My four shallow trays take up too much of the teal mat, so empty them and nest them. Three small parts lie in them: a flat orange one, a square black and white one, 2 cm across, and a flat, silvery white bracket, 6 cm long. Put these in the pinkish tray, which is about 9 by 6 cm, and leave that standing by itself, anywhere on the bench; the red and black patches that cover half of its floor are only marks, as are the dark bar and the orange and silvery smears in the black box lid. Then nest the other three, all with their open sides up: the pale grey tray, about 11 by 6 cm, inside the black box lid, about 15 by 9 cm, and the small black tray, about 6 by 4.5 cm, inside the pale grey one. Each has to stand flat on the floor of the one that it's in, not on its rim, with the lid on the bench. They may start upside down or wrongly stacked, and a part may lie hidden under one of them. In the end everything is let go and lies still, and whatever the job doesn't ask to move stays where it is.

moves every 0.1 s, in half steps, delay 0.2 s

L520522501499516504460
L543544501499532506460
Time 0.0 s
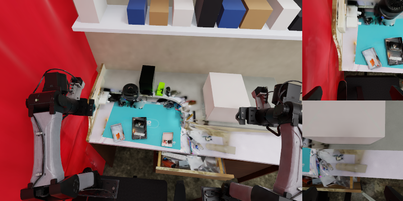C555 R602652335502589546600502491092 L426650345505588548600499492092

L561558502500546510460
L565552503506554511478
L544520507512540508488
L544520509512542508500
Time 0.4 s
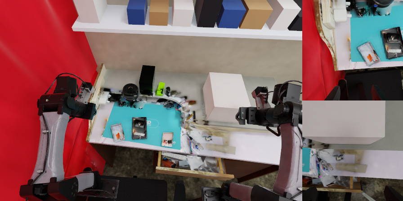C555 R602652335502589546600502491092 L434661344511591541596501472033

L554528509512546508500
L547524504509540505500
L547532504505540505500
L550534510505542505500
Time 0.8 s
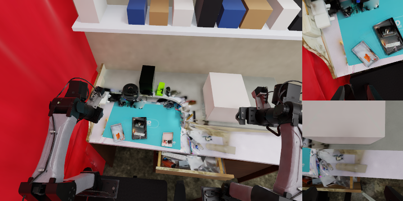C555 R602652335502589546600502491092 L441667345515591539589505454032

L546532507503536504500
L550542506499540504500
L551552512497542505500
L550554508494538503500
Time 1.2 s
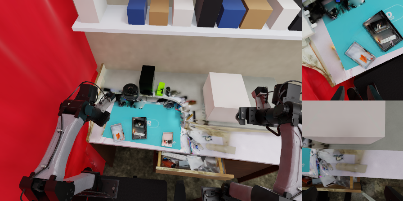C555 R602652335502589546600502491092 L447673346518592536580508440032

L556558507494542503500
L560556504498546502500
L551542504498540502500
L553548501498542502500
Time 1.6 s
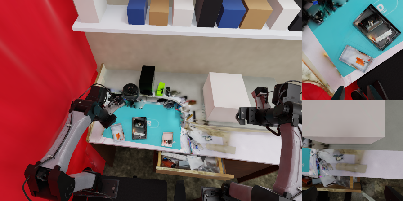C555 R602652335502589546600502491092 L454683346520594528566508425032

L557550503498546502500
L567564499497554505500
L571570498495556507500
L569568499497558507500
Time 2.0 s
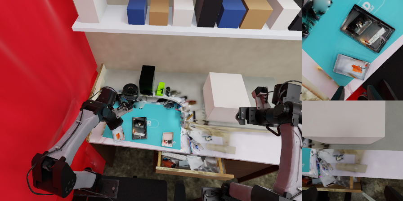C555 R602652335502589546600502491092 L461690347522595523551508415032

L567566499497558507500
L567562503499558504500
L570560505499558504500
L567560501497556505500
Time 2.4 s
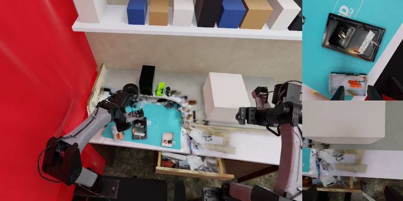C555 R602652335502589546600502491092 L471701347522597514526508404032

L561554500496552503500
L551540502498544500500
L544526507500536498500
L538518510502532498500
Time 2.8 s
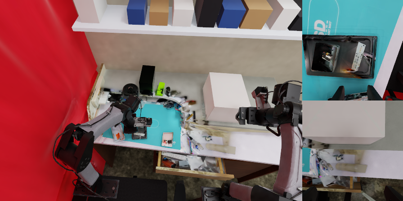C555 R602652335502589546600502491092 L478712346519598505502505400032

L534518509500528498500
L529516505498524498500
L525514502498520498500
L523508502497518496500
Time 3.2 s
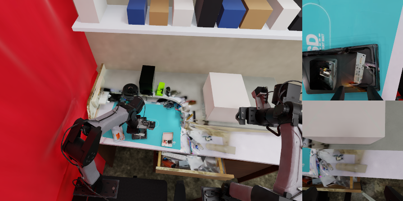C555 R602652335502589546600502491092 L482717348518598504489506401032

L518508499497514496500
L515510495497510496500
L513512492497508496500
L511512490495508497500
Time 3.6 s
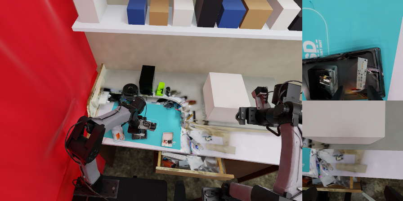C555 R602652335502589546600502491092 L483718349519598504485507401032

L508512485494506499500
L505514481492506499500
L505514479492506499500
L503514479490506500500
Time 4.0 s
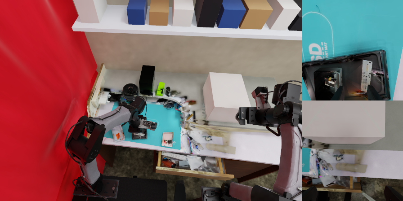C555 R602652335502589546600502491092 L483718350520598506484509402032

L502514477490506500500
L503512479490506500500
L503512479490506500500
L503512479490506500500
L503512479490506500500
L503512479490506500500
L503510481492504499500
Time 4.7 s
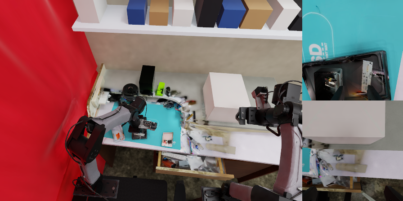C555 R602652335502589546600502491092 L484719350520598505483509402032

L502506486494502501500
L500504488
L498504490
L496504490
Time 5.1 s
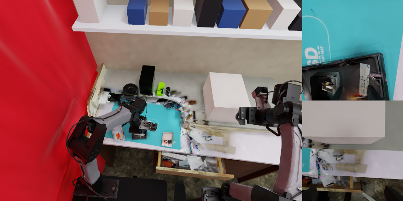C555 R602652335502589546600502491092 L484719349521598504482508402032

L496504490
L496504490
L496504490
L496504490
L497502492
L497502492
L497502494
L497502494
L497502494
L497500494
L494512491494502503500
L490522489492504503500
L490528488491504506500
L490526489491502506500
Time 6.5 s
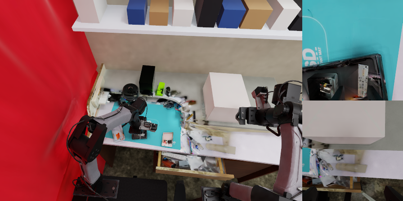C555 R602652335502589546600502491092 L484722348520598501481505402032

L491522493492502503500
L491518495492500503500
L493512497494500503500
L493512497494500503500
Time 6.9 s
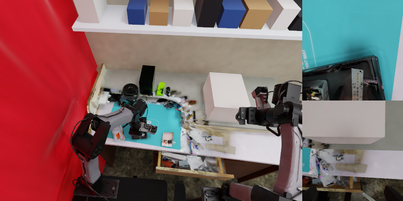C555 R602652335502589546600502491092 L483725346518598497480501402032

L493512497
L491514497494500503500
L491514497494500503500
L491514497494500503500
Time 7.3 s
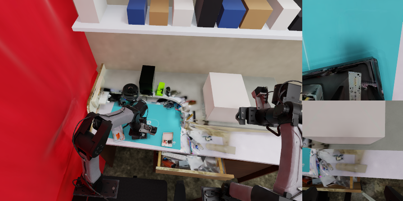C555 R602652335502589546600502491092 L483727346517598496480499402032

L493514497494500503500
L493514495494500503500
L493514497494500503500
L491514497494500503500
L491512497494500503500
L493512497494500503500
L493512497494500503500
L493514497494500503468
L491514497494500503468
L489512498495500505487
L489512498495500505487
L491512497495500505487
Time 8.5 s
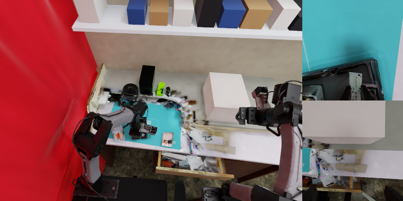C555 R602652335502589546600502491092 L483727346517598496480499402014

L495474507506500499490
L501438518517498491490
L506410523524498486490
L509382527532498483490
L519404517524482486490
L530438507512466490490
L538470500503452493490
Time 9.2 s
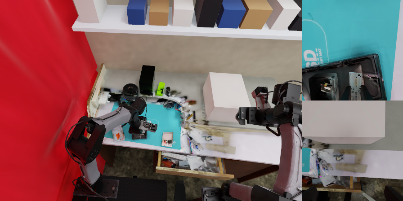C555 R602652335502589546600502491092 L486715348525597507483512402014

L541478503501442496490
L541478513504436497490
L540478522504434497490
L545480527506432497490
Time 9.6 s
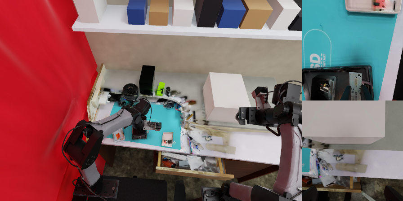C555 R602652335502589546600502491092 L492714344523597507504507400014

L550482532506432497490
L552480530507432495490
L552474530509432492490
L549470526509432492490
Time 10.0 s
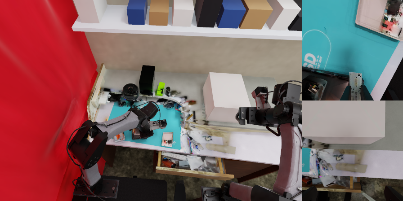C555 R602652335502589546600502491092 L499715343520598510531504405014

L551470524507434493490
L548474520505434495490
L543476515503434495490
L536478510504432497490
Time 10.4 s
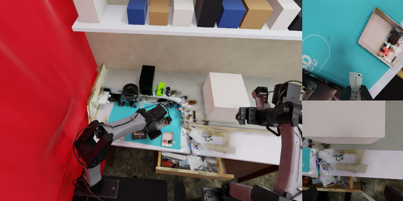C555 R602652335502589546600502491092 L507713342519597514552502415014

L534478509504432499490
L536478510504434499490
L536480512504434497490
L537480514506434497490
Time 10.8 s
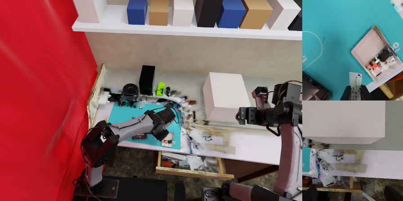C555 R602652335502589546600502491092 L514713339515598515576499435014

L537482514506434497490
L542484511504434497490
L544486509503434495490
L528500508502440500490
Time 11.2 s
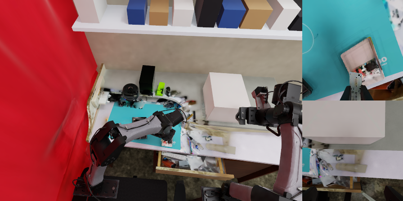C555 R602652335502589546600502491092 L522713337512598516590496457014

L512510508501450504490
L500516510501458506490
L498510514505468505490
L508500521508478501490
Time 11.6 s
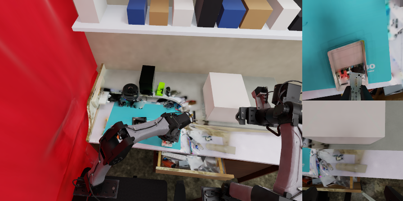C555 R602652335502589546600502491092 L524718335507599513597496478014

L514492526512486498490
L517492530513490496490
L519492531515492495490
L524494535515494493490
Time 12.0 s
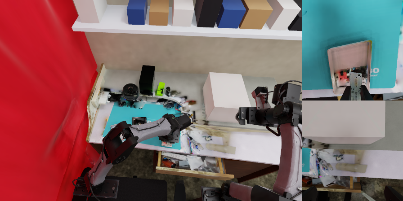C555 R602652335502589546600502491092 L524720335505599512598497483014

L526494536517494493490
L524492535517494493490
L522486533517494493490
L520482533515494495490
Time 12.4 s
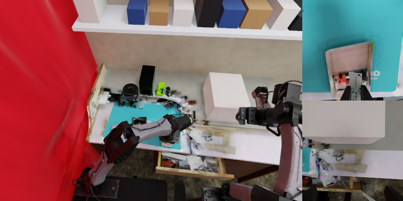C555 R602652335502589546600502491092 L525721335505599512599497483014

L517482532515494495490
L515482532515494495490
L515482530515494495490
L515482530515496495490
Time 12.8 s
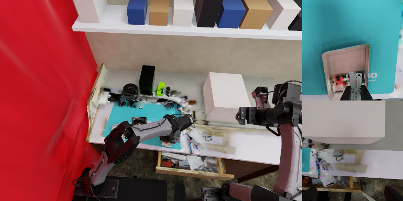C555 R602652335502589546600502491092 L526721335506599512599496484014

L513482530515496495490
L515482530515496495490
L513484530515496495490
L513482530516496497490
L513482528516496497490
L513484528514496498490
L513482530515496495490
L515482530515496495490
L515482530515496495490
L513482528513496496490
L513484528514496498490
L513484528514496498490
L513482530515496495490
L515482530515496495490
L515482530515496495490
L513482528513496496490
L513482528513496496490
L513482528513496496490
L513482528513496496490
L513482530515496495490
L513484528513496496490
L510486523512496496490
L509488517508496499490
L507490515508496499490
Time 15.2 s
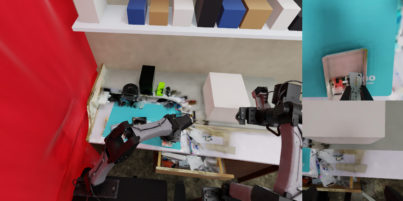C555 R602652335502589546600502491092 L527720337507599516599496484014

L507490515506496499490
L504494512506496499490
L504494512506496499490
L504496512506498499490
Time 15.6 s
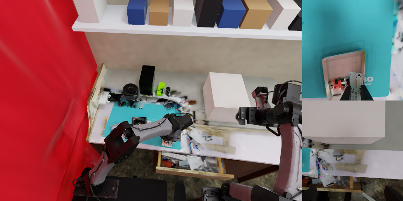C555 R602652335502589546600502491092 L527720338507598517599495484014

L502496510
L502496510
L502496510
L502496510
L502496510
L502496510
L502496510
L502496510
L501496508
L503496508
L503496504
L503496504
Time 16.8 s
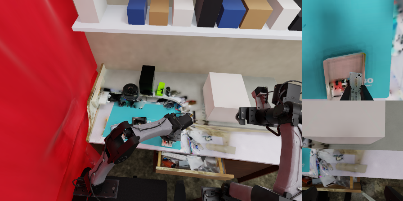C555 R602652335502589546600502491092 L527720339507598518599496485014

L503496504
L503498504
L503498504
L503498504
L502496502
L502498502
L502498502
L502498502
L497514507498500502490
L493530509497502507490
L491540508495502509490
L490542504493502509490
L492526503497502507490
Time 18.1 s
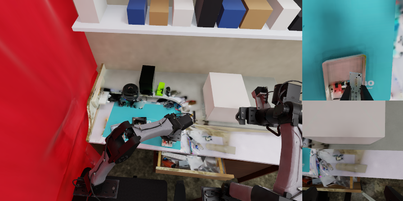C555 R602652335502589546600502491092 L527723339505598517599498485014

L497510505
L499500506500502500514
L499498506500502500506
L499498506
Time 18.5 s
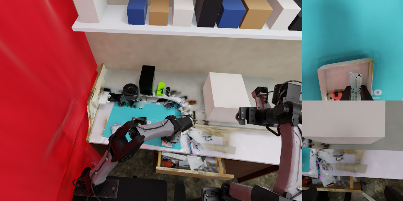C555 R602652335502589546600502491092 L526726338502599516599500485019

L499498506
L499498506
L499498504
L497500505
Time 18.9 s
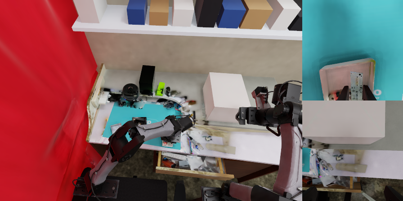C555 R602652335502589546600502491092 L527726339503599516599500485020

L506460509505502491500
L512420514509502482500
L515390516514502477500
L519364517517502471500
L478366514509494480511
L437386509501486492511
L405432504492482499507
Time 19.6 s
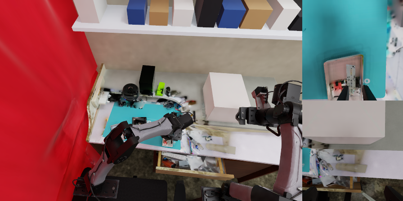C555 R602652335502589546600502491092 L529713340512597522598491484024

L386470497488480504500
L380502485485482505500
L414506482487488504500
L425500488489488498500
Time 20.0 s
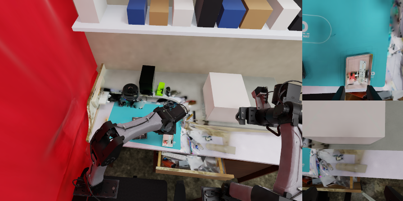C555 R602652335502589546600502491092 L515707342509597522599492494030

L426492492491488493500
L418492493490486491500
L415488500494486489500
L419492499494486489500
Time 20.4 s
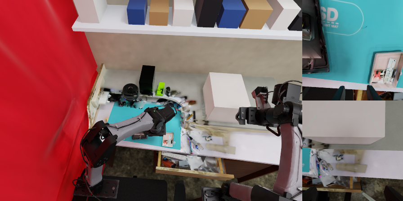C555 R602652335502589546600502491092 L500709342505598517600495503030

L422494495494490489500
L420496497494490491500
L418498495494492491500
L420498493492492491500
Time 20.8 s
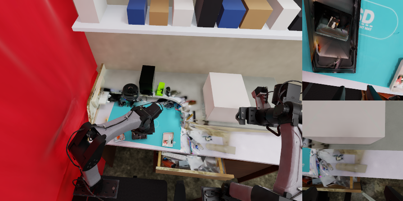C555 R602652335502589546600502491092 L489710343504599516599494512030

L420498493492492491500
L420498493492492491500
L421500491494492491500
L419500491495492493500
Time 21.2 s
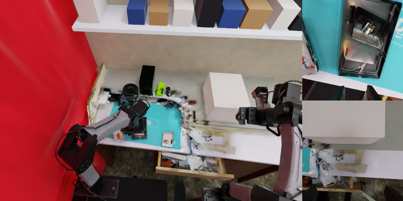C555 R602652335502589546600502491092 L473712344504599513597494522030

L419502491495492495500
L424502492495494497500
L443502489
L457508487497500494500
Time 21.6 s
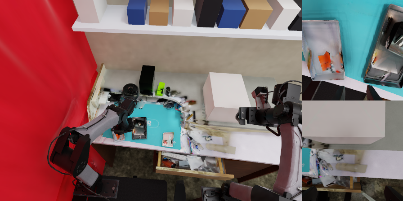C555 R602652335502589546600502491092 L461713345502599511595495530030

L467514485497500494500
L469518487497498494500
L476516488497498494500
L482512489497498494500
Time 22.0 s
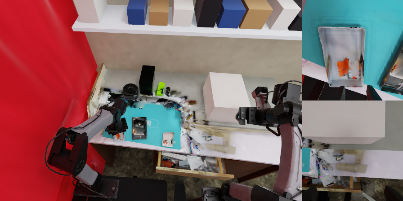C555 R602652335502589546600502491092 L454715345500600509594497533030

L490514489497500494500
L497516492497502494500
L501522492497504494500
L501526492495504495500
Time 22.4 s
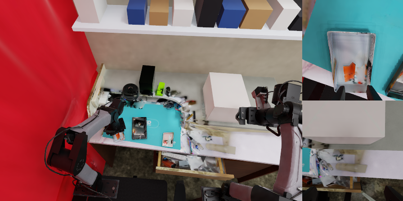C555 R602652335502589546600502491092 L452716346500599510594496534030

L500528490493502495500
L500522488493502495500
L500516486495502495500
L499512484495502493500
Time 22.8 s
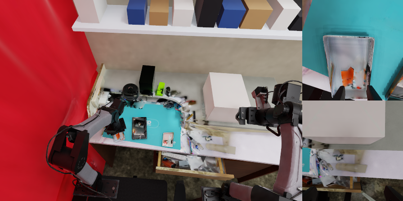C555 R602652335502589546600502491092 L452719347501599511594496534030

L499512482493502493500
L499510482493502495500
L499510482493502495500
L499510482493502495500
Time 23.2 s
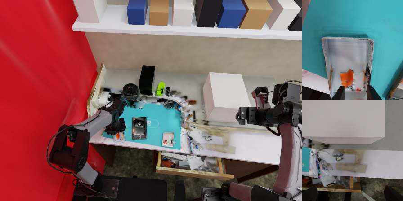C555 R602652335502589546600502491092 L452719347501599511594496534030

L499510482493502495500
L499510482493502495500
L499510482493502495500
L497508484495502495500
L498504490
L501500496
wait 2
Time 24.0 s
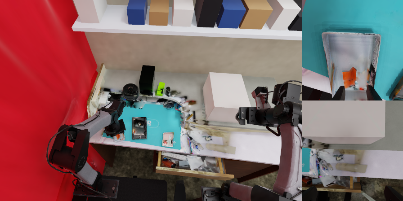C555 R602652335502589546600502491092 L452720345502600508594495534030

hold
L499508496496498501500
L497518492492498501500
L496526488488498502500
L496528487487498504500
L496524488488498504500
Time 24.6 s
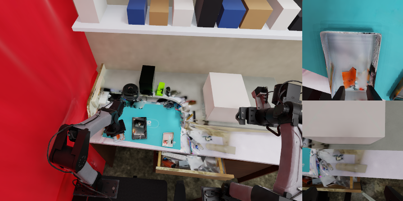C555 R602652335502589546600502491092 L452723345502600505594496534030

L496520490490498504500
L497518492492498503500
L496518490490498504500
L496518490490498504500
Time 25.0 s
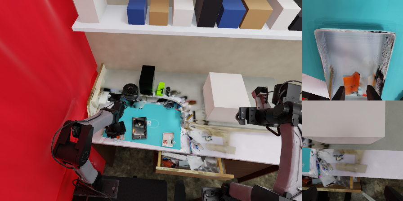C555 R602652335502589546600502491092 L451726343501600501594499534030

L497516492492498501500
L497510494494498501500
L497510494
L497510494
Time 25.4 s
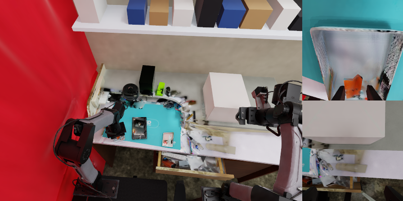C555 R602652335502589546600502491092 L451727343500600499594500534030

L497510494
L497510494
L497510494
L497508494
L497508494
L497508494494498503469
L497510494494498503469
L495510493495498505482
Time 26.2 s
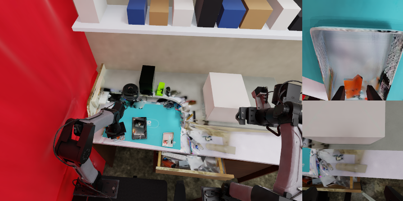C555 R602652335502589546600502491092 L452727343502600499594499534019

L495508493495498505482
L495510493495498505482
L499476506508498501490
L501442520522498496490
L527404514522508496490
L552370508520518497490
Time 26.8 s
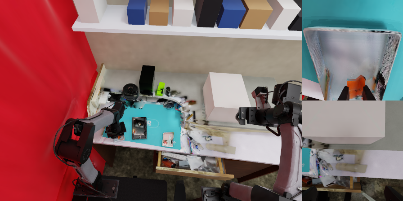C555 R602652335502589546600502491092 L452726343502600500594498534019

L574400494508520499490
L586444480498520502490
L581484464489514506490
L554496469489506508490
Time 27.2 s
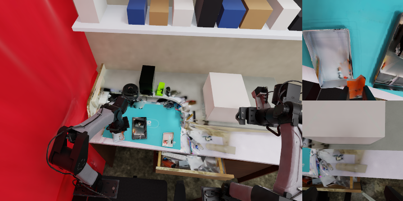C555 R602652335502589546600502491092 L463712346506599510597491523019

L558492480493506505490
L566486485499508504490
L585482486500512502490
L565484487500508502490
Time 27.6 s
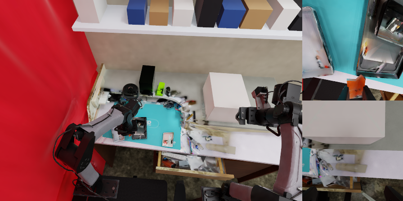C555 R602652335502589546600502491092 L473714342505600504599495516019

L561486486501508504490
L564484485501508504490
L581484485501512504490
L563484488501510504490
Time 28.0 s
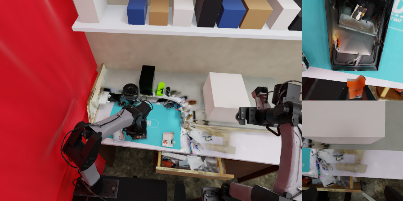C555 R602652335502589546600502491092 L486713339506600504600494507019

L559486486501508504490
L562486486501510504490
L578484483501512504490
L562484484501510504490
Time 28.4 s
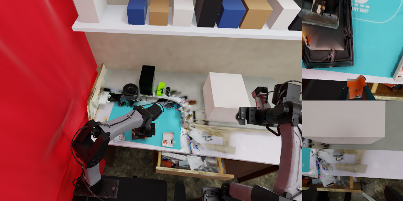C555 R602652335502589546600502491092 L495713338506600503600494500019

L560486482501510504490
L560488482499510506490
L574490482501512504490
L560490480501512504490
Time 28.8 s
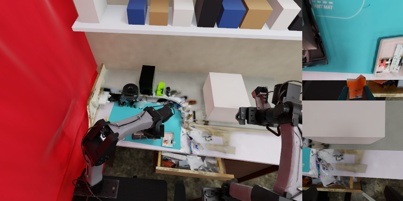C555 R602652335502589546600502491092 L509712336507600503599493491019

L542502483499510506490
L527512489497508509490
L527520491498510511490
L524520488498512511490
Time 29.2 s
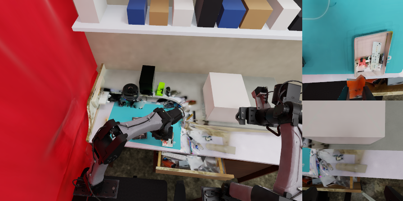C555 R602652335502589546600502491092 L516714335507600503599493486019

L518506487499510508490
L513500494501508504490
L510496500
L513500504502504500490
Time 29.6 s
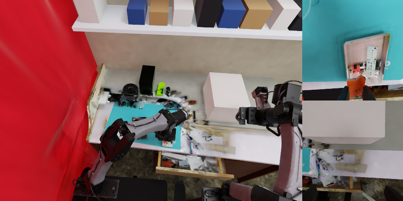C555 R602652335502589546600502491092 L519718334504600501598496482019

L517504503
L517504505504502499490
L522504509506502497490
L522498509507502495490
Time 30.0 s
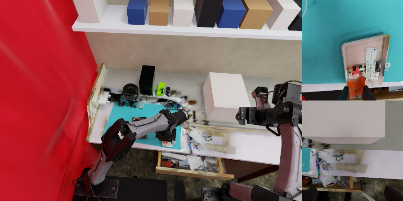C555 R602652335502589546600502491092 L519720334503600500598497482019

L522494509507502495490
L517492505506502497490
L515492504
L512492502
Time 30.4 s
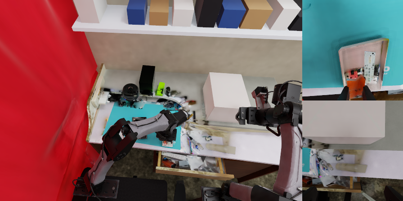C555 R602652335502589546600502491092 L521720335505600501598495482019

L512492502
L512492502
L512492502
L512492502
L512494502
L508496501
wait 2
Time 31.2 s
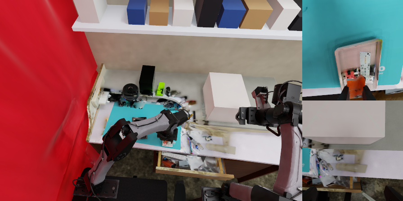C555 R602652335502589546600502491092 L522719335506600502598494481019

hold
L496518499499498506490
L495534495497498509490
L493542493496498511490
L490540491496498511490
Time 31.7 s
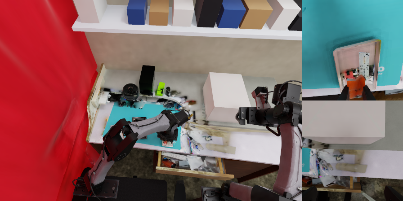C555 R602652335502589546600502491092 L522721335504600501598496481019

L495522497497496507490
L498510498
L498500500500496500514
L498502500500498502506
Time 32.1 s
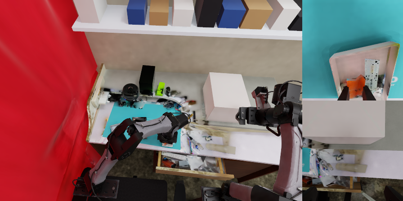C555 R602652335502589546600502491092 L521726334500600499598500481019

hold
hold
hold
hold
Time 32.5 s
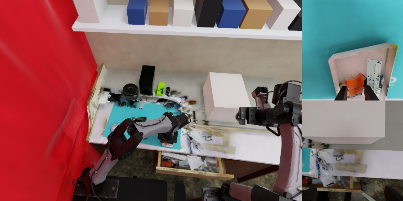C555 R602652335502589546600502491092 L521726334500600499598500481025

hold
L505462503505498491500
L512422508511498482500
L516394512516498475500
L518368513519498470500
L488392524518502477500
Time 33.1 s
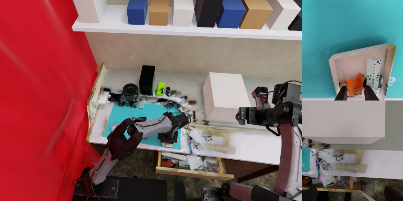C555 R602652335502589546600502491092 L523721335505600502598496481025

L455434536514506488500
L426474545512510496500
L430490542508510501500
L431486548510512500500
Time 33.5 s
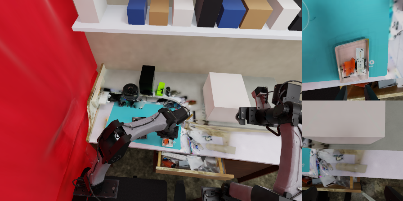C555 R602652335502589546600502491092 L517713338509599507598493480025

L435476549513516496500
L425474551515518495500
L437474545515514495500
L439472549515516495500
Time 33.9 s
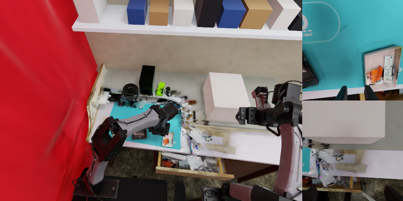C555 R602652335502589546600502491092 L508715344507599508597496476025

L439472551517520493500
L430472554517522493500
L421472560517520495500
L427472561519522495500
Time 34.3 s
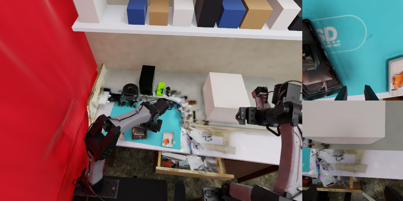C555 R602652335502589546600502491092 L498715351506599511595497470025

L434474554517522495500
L454476538515520495500
L465482532515520493500
L472490525515520493500
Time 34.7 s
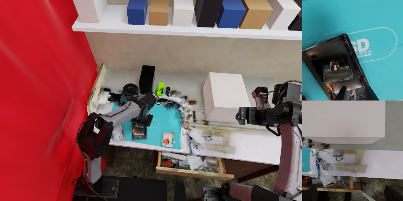C555 R602652335502589546600502491092 L487715359507599515593499463025

L472494525515518491500
L476488524513514492500
L489488522512512490500
L501488518511510490500
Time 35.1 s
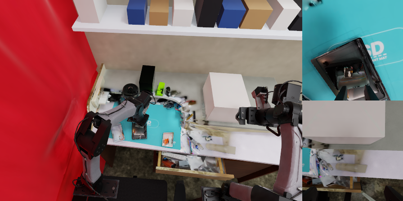C555 R602652335502589546600502491092 L482717361506599516591501458025

L504494512509506490500
L502500510507504491500
L501506508505504493500
L501510508503504493500
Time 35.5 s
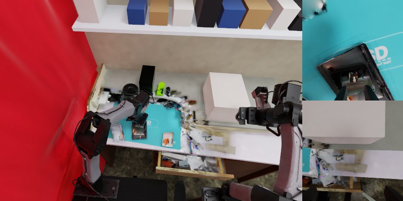C555 R602652335502589546600502491092 L483717364508598519590501456025

L499510506501502494500
L498510502501502494500
L498508502
L496506503
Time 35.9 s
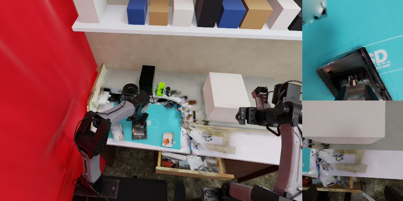C555 R602652335502589546600502491092 L483718365509598520590501456025

L496506501
L496506499
L496506499
L496506499
L496506499
L496506499
L496506499
L496504499
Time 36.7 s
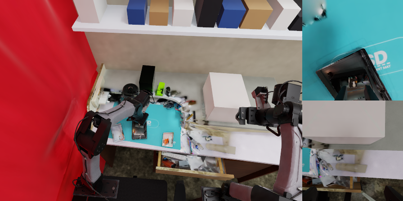C555 R602652335502589546600502491092 L483718365509597520590501456025

hold
L502494502
L504494501
L504494499
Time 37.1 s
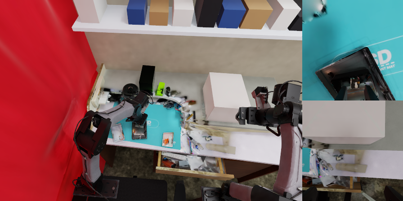C555 R602652335502589546600502491092 L482719365510598520590500455025

L502494500
L502494500
L500494500
L500494500
L500494500
L500494500
L500494500
L500492500
L502492500
L502492502
L502492502
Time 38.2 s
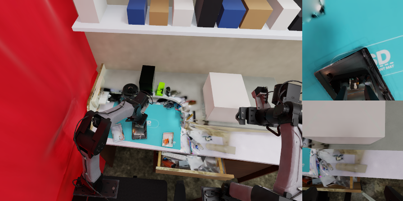C555 R602652335502589546600502491092 L482720364510598519589499455025

L498502502498498500500
L496514503496494503500
L496520501494494503500
L496528499493494505500
L495532497491496506500
L495530497491496506500
L498524498493496505500
L498522498495496505500
L498522498495496505500
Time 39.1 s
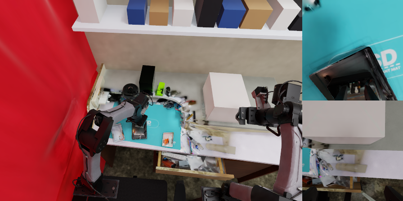C555 R602652335502589546600502491092 L482724364509598516589499455025

L498524498495496505500
L498520498495496505500
L498516500494496503500
L498512502496496503500
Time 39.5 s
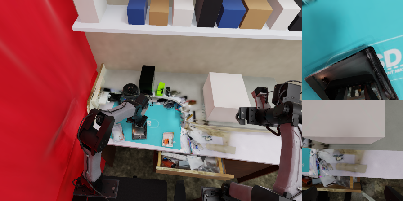C555 R602652335502589546600502491092 L482726363508599514589499455025

L498510502
L500510502
L498510502
L498510502
L498510502
L500510502
L500510502
L500510502
L498510502
L498510502
L498510500
L498510498
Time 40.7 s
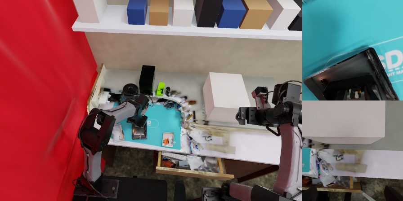C555 R602652335502589546600502491092 L482726363508599514590499456025

L498510498
L497508496
L495508497
L495508497
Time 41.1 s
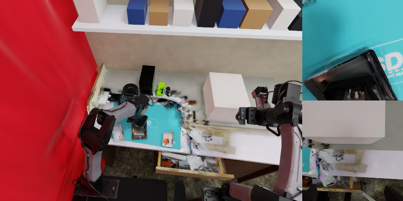C555 R602652335502589546600502491092 L482726364508599514590499456025

L495508497496498503476
L495508497496498503476
L495510495496498503487
L495510497498498502487
L495508497499498504487
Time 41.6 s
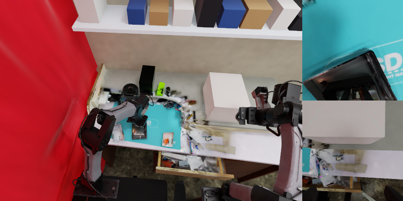C555 R602652335502589546600502491092 L482726364508599514590499457014

L498470500506498499490
L501434506517498493490
L504404510524498488490
L504376510530498483490
L530398495522494488490
L552440473511490494490
L570478456500486500490
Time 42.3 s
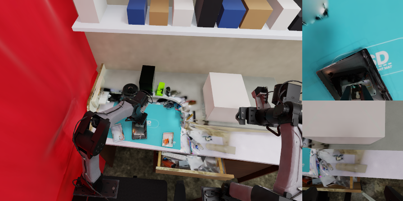C555 R602652335502589546600502491092 L483714366514596525591498458014

L561484462498490502490
L557484466498486502490
L556488468497480505490
L557490466497478507490
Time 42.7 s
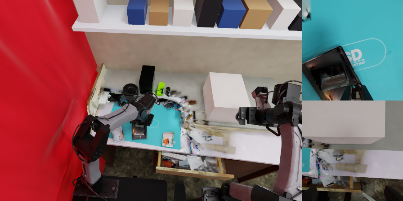C555 R602652335502589546600502491092 L495712359515596524592495462014

L568488456497480507490
L569486452499480504490
L562484455499478504490
L562488455499478504490
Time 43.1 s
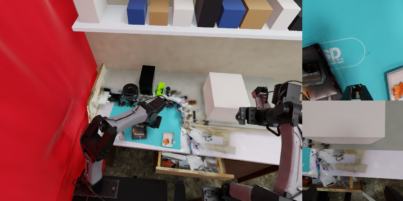C555 R602652335502589546600502491092 L507712353513597522595495469014

L562490457497478505490
L558492458496480503490
L539492465497484505490
L518506475497484507490
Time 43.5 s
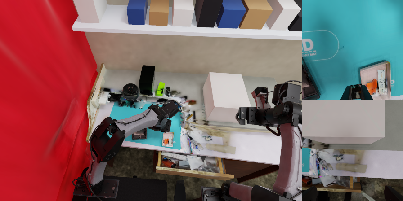C555 R602652335502589546600502491092 L519712347512597520597493477014

L507518483498486511490
L504526485498488511490
L504522485498492511490
L504510487499496508490
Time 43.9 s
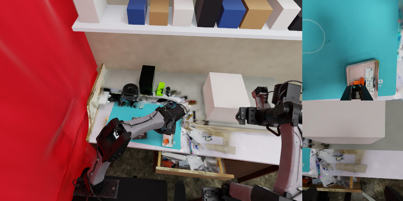C555 R602652335502589546600502491092 L521717345508598517598495483014

L507500495503498506490
L510496498507500503490
L512496500506500501490
L517498503508500501490
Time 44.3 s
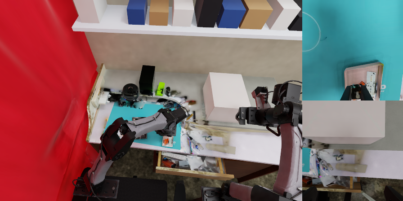C555 R602652335502589546600502491092 L521719344507599516599495485014

L519500507508502499490
L519498505508502499490
L517492505510502498490
L517488505510502498490
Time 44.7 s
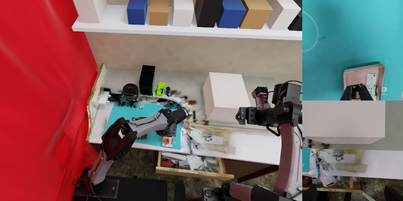C555 R602652335502589546600502491092 L522721344506599515599496486014

L515488504508502499490
L512488502508502499490
L512488502508502499490
L512488502508502499490
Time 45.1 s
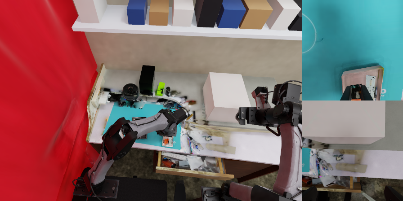C555 R602652335502589546600502491092 L522721345507598516599495486014

L512488502508502501490
L512488502508502501490
L511488502506502499490
L507490503506500499490
L507490503
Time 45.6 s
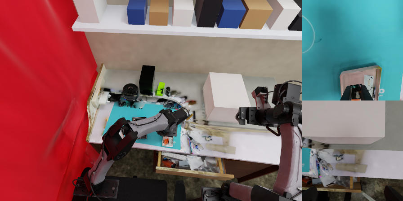C555 R602652335502589546600502491092 L523720344507598517599495485014

L507492503
L505492503
L507492503
L504492501
L504492501
L504492501
L504492501
L504492501
L504492501
L504492501
L504492501
L504492501
L504492501
L502492502
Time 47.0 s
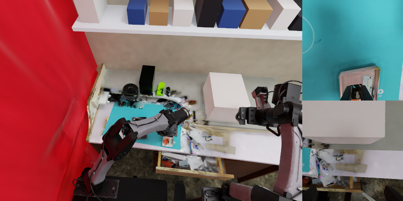C555 R602652335502589546600502491092 L523720345507598518599496485014

L502492502
L502494502
L499510496498500502490
L496526488497502507490
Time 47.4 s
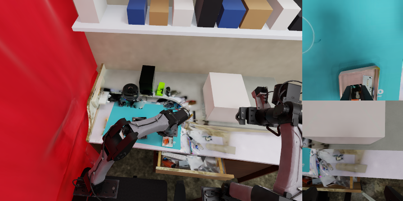C555 R602652335502589546600502491092 L523720345507598519599496485014

L494536487495502509490
L492546487494502511490
L488540490493500509490
L489526494495500507490
L491514495496500503514
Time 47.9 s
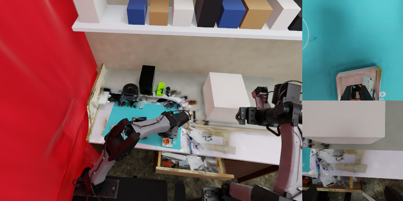C555 R602652335502589546600502491092 L523724343503598517599499484014

L493512497496500503506
L493512495
L491512495
L491512495
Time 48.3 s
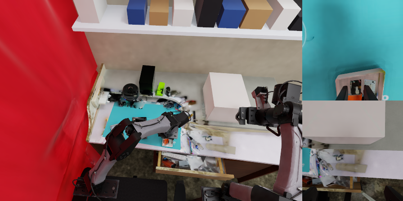C555 R602652335502589546600502491092 L523725343503598517599499484020

L491512495
L491512495
L500472500503500495500
L507432505508500487500
L512402508513500480500
L514374510516500473500
L483386517519498481540
L447418523519496491540
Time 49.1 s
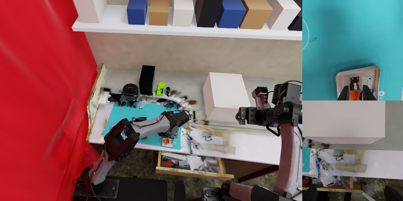C555 R602652335502589546600502491092 L525717344509597521599494484020

L425454525516494499530
L413478537517494503510
L411482547520496501505
L411478551524498500500
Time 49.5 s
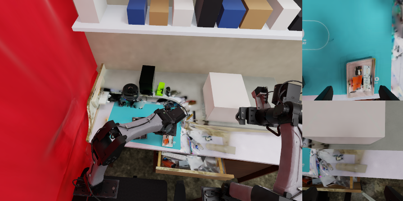C555 R602652335502589546600502491092 L517710346510596527599493487067

L442472542520500497500
L448470543523502494500
L442476544524502496500
L422480543524500498500
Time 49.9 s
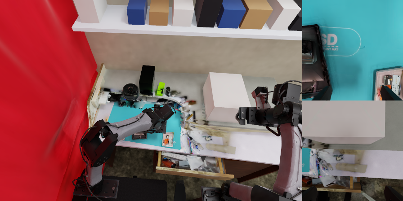C555 R602652335502589546600502491092 L504711351508594534599496489067

L417478552526496498500
L420478554530498495500
L425478551528500495500
L450476541524502496500
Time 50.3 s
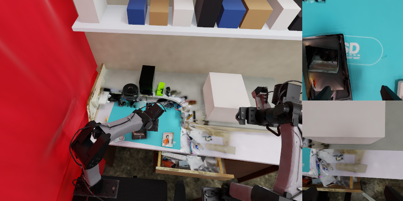C555 R602652335502589546600502491092 L490713356505591541600498492067

L466482538523502494500
L475490531523500494500
L470498525521498494500
L474490527519498495500
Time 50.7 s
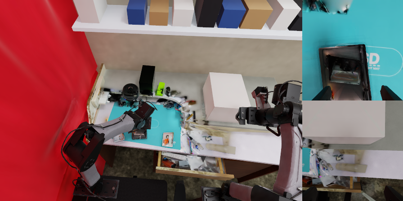C555 R602652335502589546600502491092 L485715359505589546600498492067

L488486528517500493500
L496484527515502493500
L499490520512502496500
L496498515508502499500
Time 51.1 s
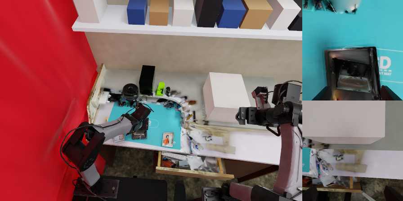C555 R602652335502589546600502491092 L482717361505587549600497493067

L494506513506500499500
L494512511
L491518510
L491514508
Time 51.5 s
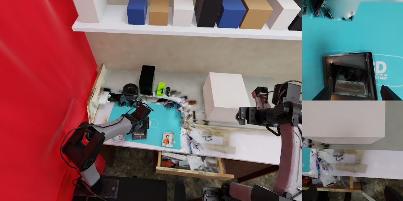C555 R602652335502589546600502491092 L484717363507586551600496493067

L489508506
L491504506
L489504506
L489504506
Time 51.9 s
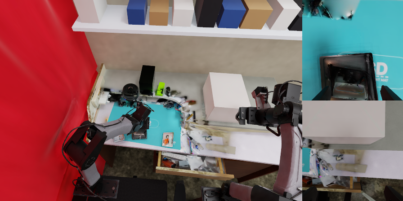C555 R602652335502589546600502491092 L484718363507586551600496493067

L489504506
L488504504
L488504504
L488504504
L488504504
L488504504
L491502506
L493498505
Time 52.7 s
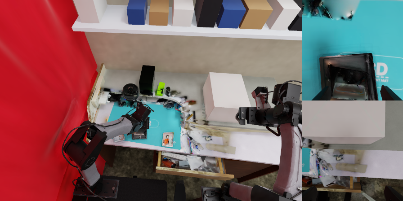C555 R602652335502589546600502491092 L483719363507586551600496493067

L499498504
hold
hold
L496508503498504502500
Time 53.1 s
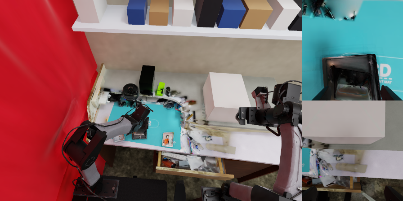C555 R602652335502589546600502491092 L482719363506585552600497493067

L494514503497504505500
L494518503497504505500
L498520498494504503500
L500516498494502503500
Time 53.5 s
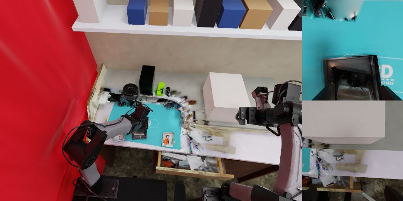C555 R602652335502589546600502491092 L482720364505586551600498492068

L499518496494502503500
L502516498
L502512498
L502508500
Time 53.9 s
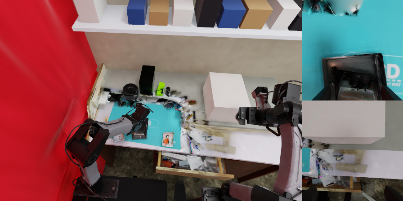C555 R602652335502589546600502491092 L481723363504587549600500492068

L502504500
L502504498
L502506498
L502506498
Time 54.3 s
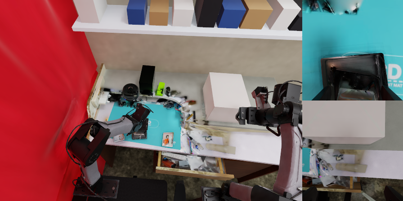C555 R602652335502589546600502491092 L481723363504587550600500492068

L502506498
L499506496
L499506496
L500504498
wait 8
L504500497
hold
hold
L502500498498500500460
L502500498498500500460
L502500500498500500460
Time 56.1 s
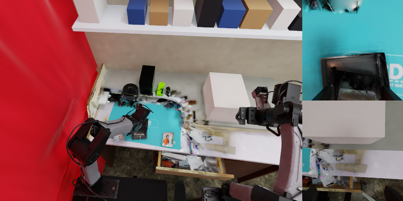C555 R602652335502589546600502491092 L481724363504587549600500491056

L502500500498500500460
L502500498498500500460
L507464505507500493490
L514428512514500488490
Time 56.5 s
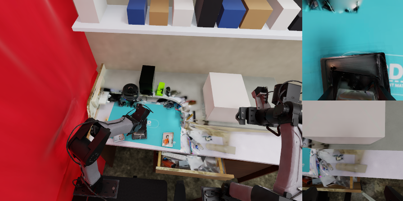C555 R602652335502589546600502491092 L481724363504587549600500491056

L517398515521500482490
L517374517527500477490
L505380505520514485490
L491402493510526496490
L467444475503540506490
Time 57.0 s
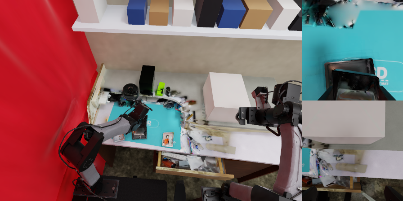C555 R602652335502589546600502491092 L483709365513581558599493488056

L451474462500548510490
L445492452500554510490
L450496454500556510490
L458494456501560508490
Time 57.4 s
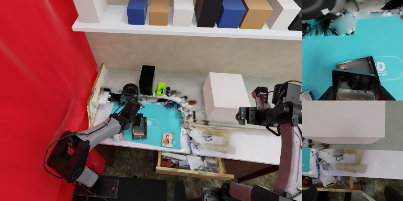C555 R602652335502589546600502491092 L473707362519582554596497471056

L463492458503562508490
L462494456505562507490
L464494453505564505490
L466494453505564505490
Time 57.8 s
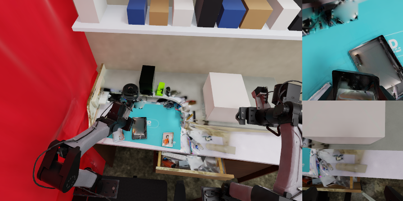C555 R602652335502589546600502491092 L463708357527583548586502449056

L466494453505564505490
L467500451503566504490
L471506450501564504490
L487504456500552500490
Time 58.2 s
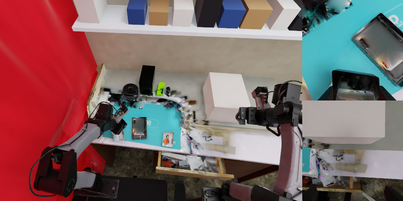C555 R602652335502589546600502491092 L455709354534584543572506431056

L499512460498546498490
L504518463496540499490
L501524467491534497490
L501520469491528497490
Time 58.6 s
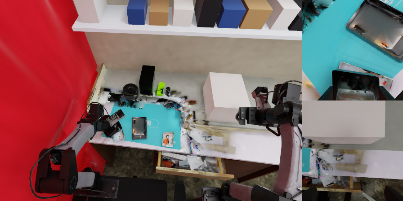C555 R602652335502589546600502491092 L450711351539585536557508418056

L501514471493524497490
L507504479495518495490
L510500488499514494490
L513502494501510494490
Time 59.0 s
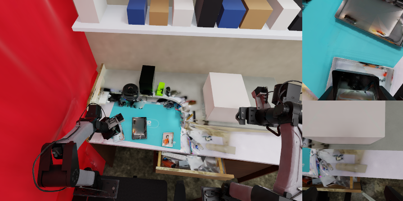C555 R602652335502589546600502491092 L448715349541586530548508412056

L512500500503506493490
L513502504505506493490
L513500504505504491490
L512500500503504491490
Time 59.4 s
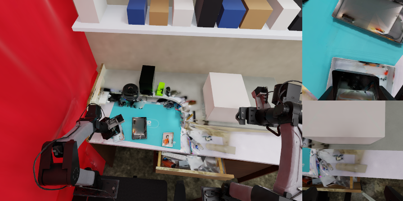C555 R602652335502589546600502491092 L448716349541586530545510411056

L512496498501504492490
L511496494501504492490
L513496494499502492490
L513494494501502492490
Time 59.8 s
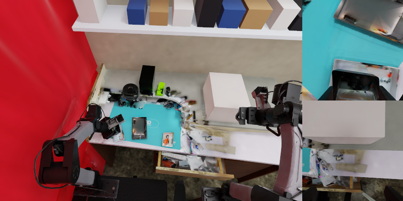C555 R602652335502589546600502491092 L448717350541586531545511411056

L513494494499502492490
L513494492499502492490
L513494492499502492490
L513494492499502492490
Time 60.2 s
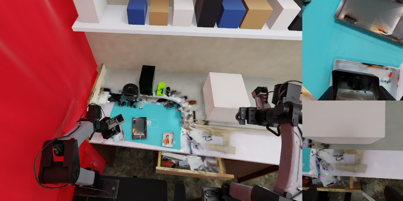C555 R602652335502589546600502491092 L448717350541585531545511411056

L513494492499502492490
L513494492499502492490
L513494492499502492490
L511494494499502494490
L507494495
L506496497
L504496497
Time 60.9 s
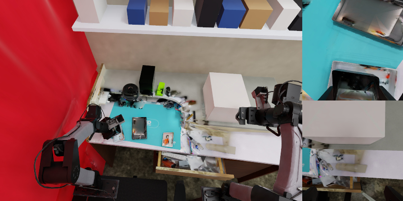C555 R602652335502589546600502491092 L449716350544585531544510411056

L504496497
L504496497
L504496497
L504496497
L504496497
L504496497
L502496498
L502496498
L497510494494500499490
L496522490490500500490
L496530487486500498490
L495536485484500499490
L495534485484500499490
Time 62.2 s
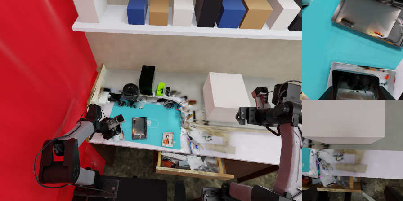C555 R602652335502589546600502491092 L450718349545585529544507410056

L496530487486500500490
L496526488488500500490
L496524490488500500490
L496524490488500500490
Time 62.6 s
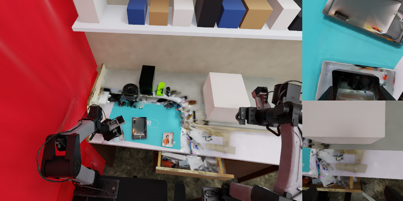C555 R602652335502589546600502491092 L450721348545586524544502410056

L496526488488500500490
L497518492490500500490
L497514494494500501490
L495512495494500501490
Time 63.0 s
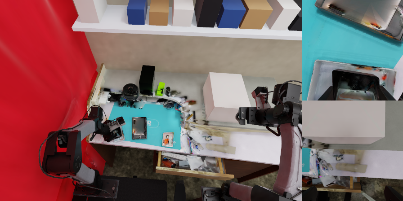C555 R602652335502589546600502491092 L450723347545587521544499410056

L495512495494500501490
L495512495494500501490
L495512495494500501490
L495512495494500501490
L495512495494500501490
L497512494494500503490
L497512494494500503490
L495512495494500503490
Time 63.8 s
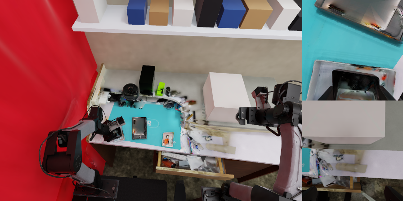C555 R602652335502589546600502491092 L450723347546586521544498410056

L496504499496500503490
L496498501501500504490
L496498501501500504514
L496498501501500504509
L496498501501500504508
L496498501
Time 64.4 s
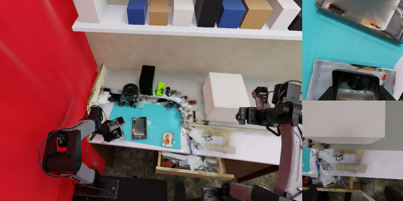C555 R602652335502589546600502491092 L450723347546586521544498410066

L496498501
L496498501
L496466513513500504500
L496432523527500504500
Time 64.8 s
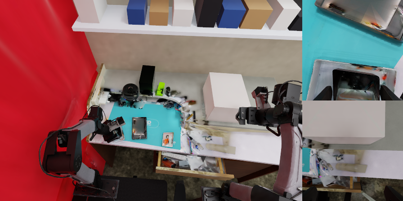C555 R602652335502589546600502491092 L449724347545587521544499410065

L498428523523486502500
L499442516511472502500
L497472505494458501522
L498488498486450502522
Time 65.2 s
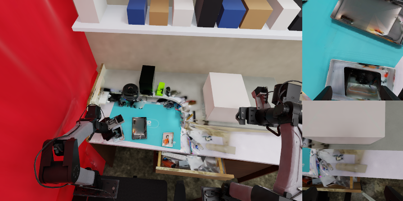C555 R602652335502589546600502491092 L448714350542585533550509414070

L498488500486444500512
L496488499486442500500
L494486499488440498500
L492486499488438498500
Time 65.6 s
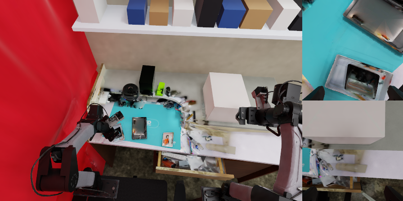C555 R602652335502589546600502491092 L449713349533588535568503427086

L492484499488438498500
L494482499488438498500
L494478501490438500500
L495472505494438499500
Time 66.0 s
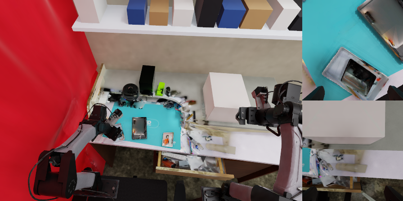C555 R602652335502589546600502491092 L449713346524591533585497448086

L496472511496438499500
L496476513496438499500
L497490517494438501500
L497502521490440504500
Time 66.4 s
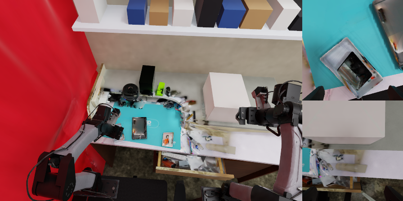C555 R602652335502589546600502491092 L449712345516593532595495469086

L495508521488438504500
L495508519490438504500
L495502519494438503500
L495500519494440501500
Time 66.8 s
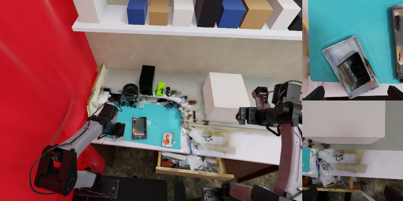C555 R602652335502589546600502491092 L449713346507596528600495495086

L494512511490442502500
L490520502486448502500
L491520495488458502500
L495514505494472503500
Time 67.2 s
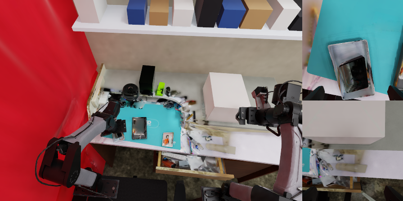C555 R602652335502589546600502491092 L449715347500597523598495521086

L499506518503482504500
L502506526507490503500
L505504532509494503500
L506504536511496502500
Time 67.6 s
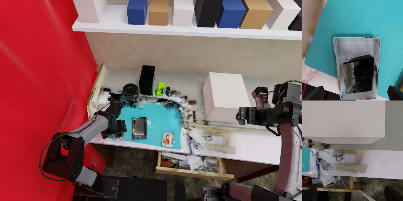C555 R602652335502589546600502491092 L449718346498598518595496531086

L509504541512496502500
L507500539512496502500
L506496537512496502500
L506494534512496502500
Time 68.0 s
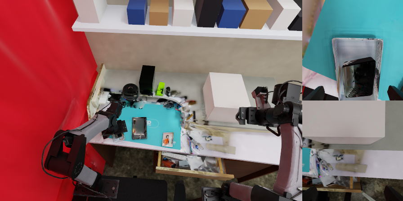C555 R602652335502589546600502491092 L449720346498599517595496532086

L505494532512498502500
L505494530511498502500
L503494528511498502500
L502494526511498502500
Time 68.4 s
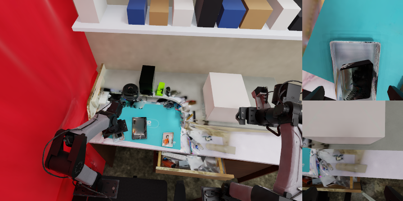C555 R602652335502589546600502491092 L449719347498598518595496532086

L502494526511498502500
L502494526511498502500
L502494526511498502500
L502496526511498502500
L504496524509498503500
L503496518506498501500
L502498514
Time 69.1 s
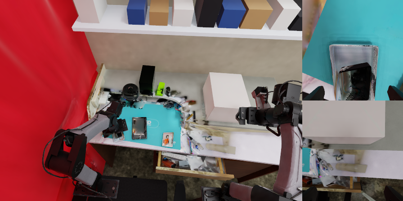C555 R602652335502589546600502491092 L449719349498598521595495532086

L502498512
L502498510
L502498510
L502498510
L502498510
L502498510
L502498510
L501498508
L501498506
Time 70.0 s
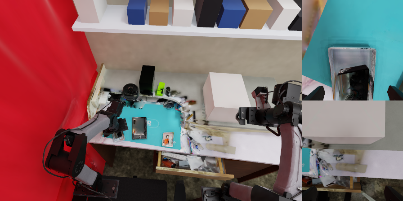C555 R602652335502589546600502491092 L450719350498598522594495532086

hold
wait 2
L498510500496500503500
L498518498492500503500
L495522495490500504500
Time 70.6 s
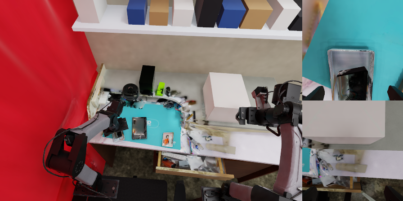C555 R602652335502589546600502491092 L450719351497598522594496533086

L497520492492500503500
L497516492492500503500
L496516490492500503500
L496518490492500501500
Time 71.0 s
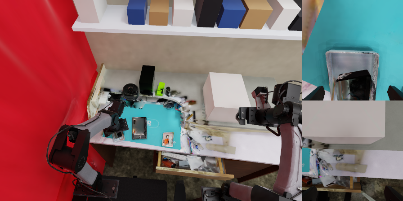C555 R602652335502589546600502491092 L449722350496598518594498533086

L496512490494500501500
L497508492
L497504494
L497504494
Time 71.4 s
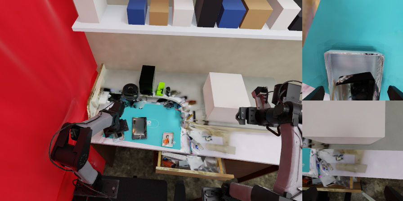C555 R602652335502589546600502491092 L449724350495599516594500533086

L497504494
L497504494
L497504494
L497504494
L497504494
L497502494
L499502494
L499502494
L499502494
L499502494
L499502494
L499502494
L499502494
L499502496
L499502496
L499502496
L501502496
L501502496
L499502496
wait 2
L501502496
L501502496
L499502496498500500460
L499502496498500500460
L500502498498500500460
L500502498498500500460
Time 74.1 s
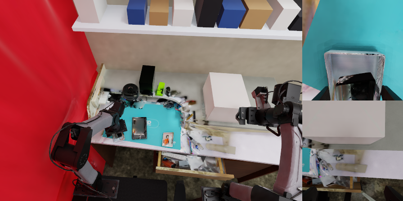C555 R602652335502589546600502491092 L449724350495599516594500533064

L500502498500500500460
L500502498500500500460
L503470508512500496490
L507438517523500492490
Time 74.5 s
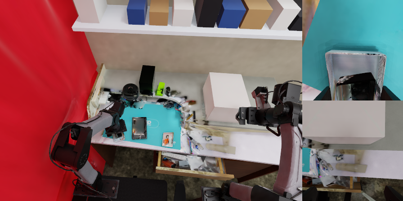C555 R602652335502589546600502491092 L449724350495599516594500533064

L508408523535500488490
L508390525540500487490
L534428511521508492490
L560474498500516500490
L584502492487524504490
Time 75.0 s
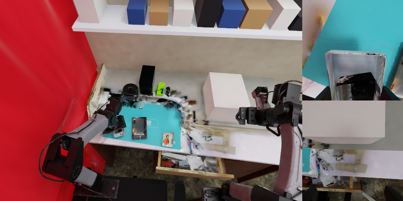C555 R602652335502589546600502491092 L451711354500594533594489532064

L562502498488516504490
L559498500491514506490
L565494501491516506490
L578496503491520506490
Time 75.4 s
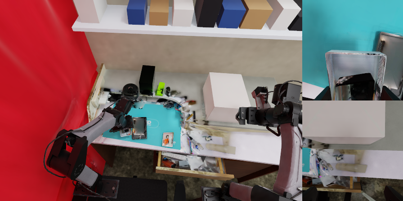C555 R602652335502589546600502491092 L464712353502596526598493519064

L561496500493516505490
L543500503493514505490
L534506507493512505490
L538508510495512505490
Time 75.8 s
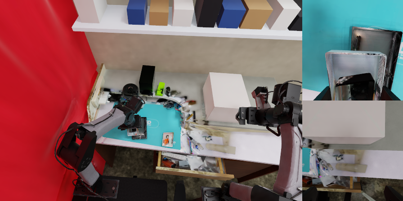C555 R602652335502589546600502491092 L473713354503597523599495511064

L537508506494514503490
L529504505496514503490
L522502509498510500490
L518502509500508500490
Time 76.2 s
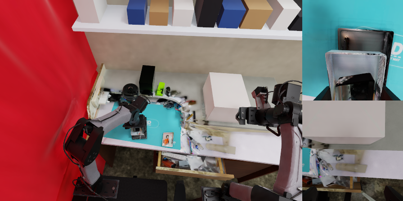C555 R602652335502589546600502491092 L478715356502598521600497506064

L518504509502506500490
L520504513504506497490
L521502517506506497490
L519500519505504495490
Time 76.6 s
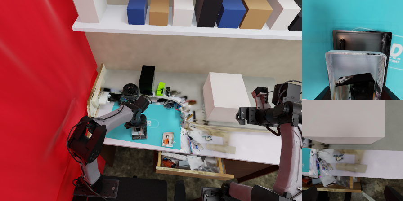C555 R602652335502589546600502491092 L479717356501598519600498505064

L519496517505504495490
L519494515505504495490
L517492515505504495490
L516492513506504497490
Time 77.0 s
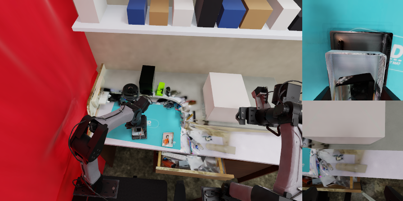C555 R602652335502589546600502491092 L479718356501598520600498505064

L516492513506504497490
L516492513506504497490
L516492513506504497490
L516492513506504497490
L516492512504504497490
L512492510504504497490
L507496507
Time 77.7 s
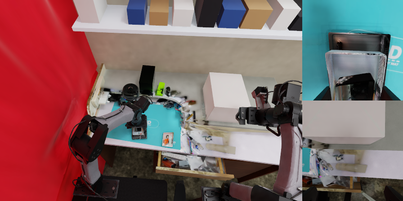C555 R602652335502589546600502491092 L481717358502598521600497504064

L505498503
L503498504
L503498504
L503498504
L503498504
L503498504
L503498504
L502498502
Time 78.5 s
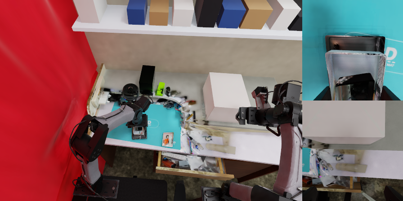C555 R602652335502589546600502491092 L481717358503598522600496503064

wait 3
L502510498496500501490
L503520495494500503490
L503528493492500503490
L501530492492500503490
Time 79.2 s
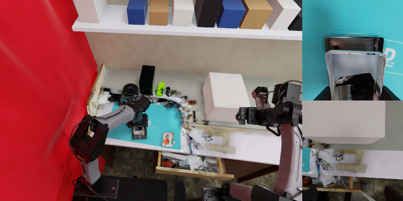C555 R602652335502589546600502491092 L481718358503598521600497503064

L501524492492500503490
L501520492494500503490
L501518492494500503490
L499518492494500503490
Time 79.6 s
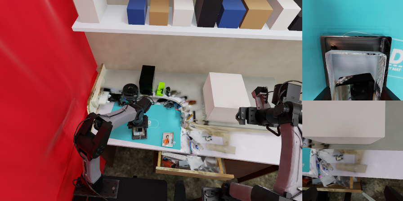C555 R602652335502589546600502491092 L481722358500598518600499503064

L499518492494500503490
L499514492
L499512492
L498512490
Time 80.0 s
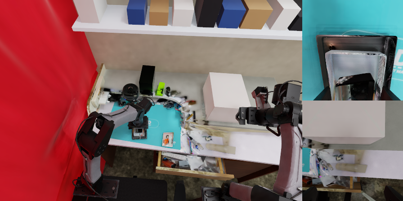C555 R602652335502589546600502491092 L481724357499599516600500503064

L498512490
L498512490
L498512490
L498512490
L498512490
L498512490
L499504492
L499496492498500500490
L499496492498500500514
L497498494498500500505
L497498494
L497496494
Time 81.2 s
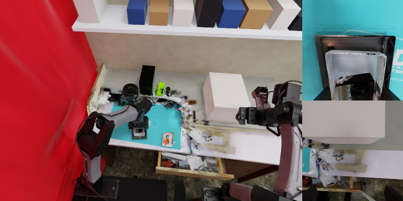C555 R602652335502589546600502491092 L482724357499599516600500502071

L495494495
L495492497
L495492497
L501458504509498492500
L506422511518498485500
L498388502525498490523
L491362493530496497523
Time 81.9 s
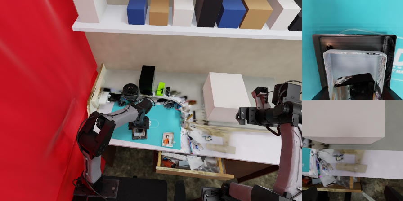C555 R602652335502589546600502491092 L482724357500599517600500502069

L487376472531496503513
L478406453528496512500
L473444460518494511500
L465470473510492511500
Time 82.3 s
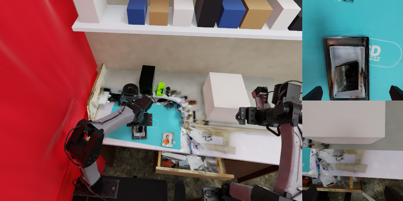C555 R602652335502589546600502491092 L485706355505594533600496498091

L464480490506490509500
L466482493505490507500
L469482495505490505500
L469482495505492503500
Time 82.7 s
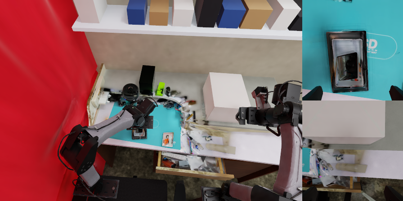C555 R602652335502589546600502491092 L485705353502594534600498499091

L471482495505492503500
L471482495505492503500
L473480494505492503500
L473480494505492503500
L473480494505492503500
L473480496505492503500
L473480496505494503500
L473480494505494503500
L473480494505494503500
L473480494505494503500
L473480496505494503500
L473480494505494503500
L477482496505494503500
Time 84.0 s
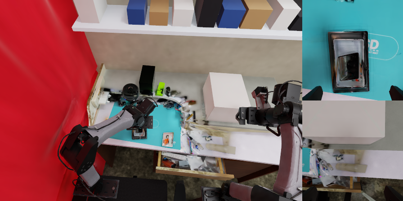C555 R602652335502589546600502491092 L484705353501594535600499499091

L479484495504494501500
L479484495502494502500
L481484495502494502500
L483484497504496501500
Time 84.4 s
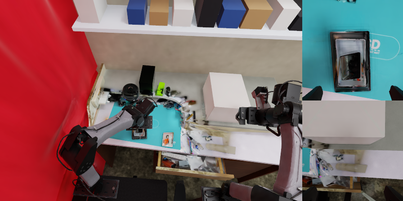C555 R602652335502589546600502491092 L484705353501594535600499500091

L483482497504496501500
L484482499504496501500
L484482499504496501500
L484482499504496501500
L484482499504496501500
L484482499504496501500
L486486498
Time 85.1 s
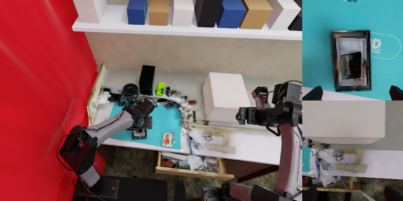C555 R602652335502589546600502491092 L483704352500594535600500500091

L489492498
L491500497
L493504497
L494504499
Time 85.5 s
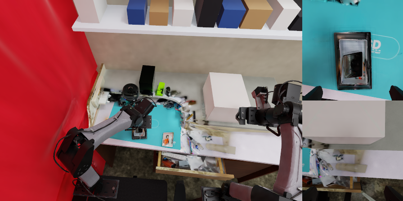C555 R602652335502589546600502491092 L482702352500593537600500500091

L494502499
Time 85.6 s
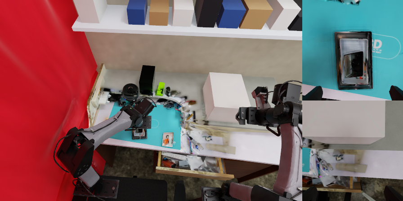C555 R602652335502589546600502491092 L482702352500593537600500500091

done
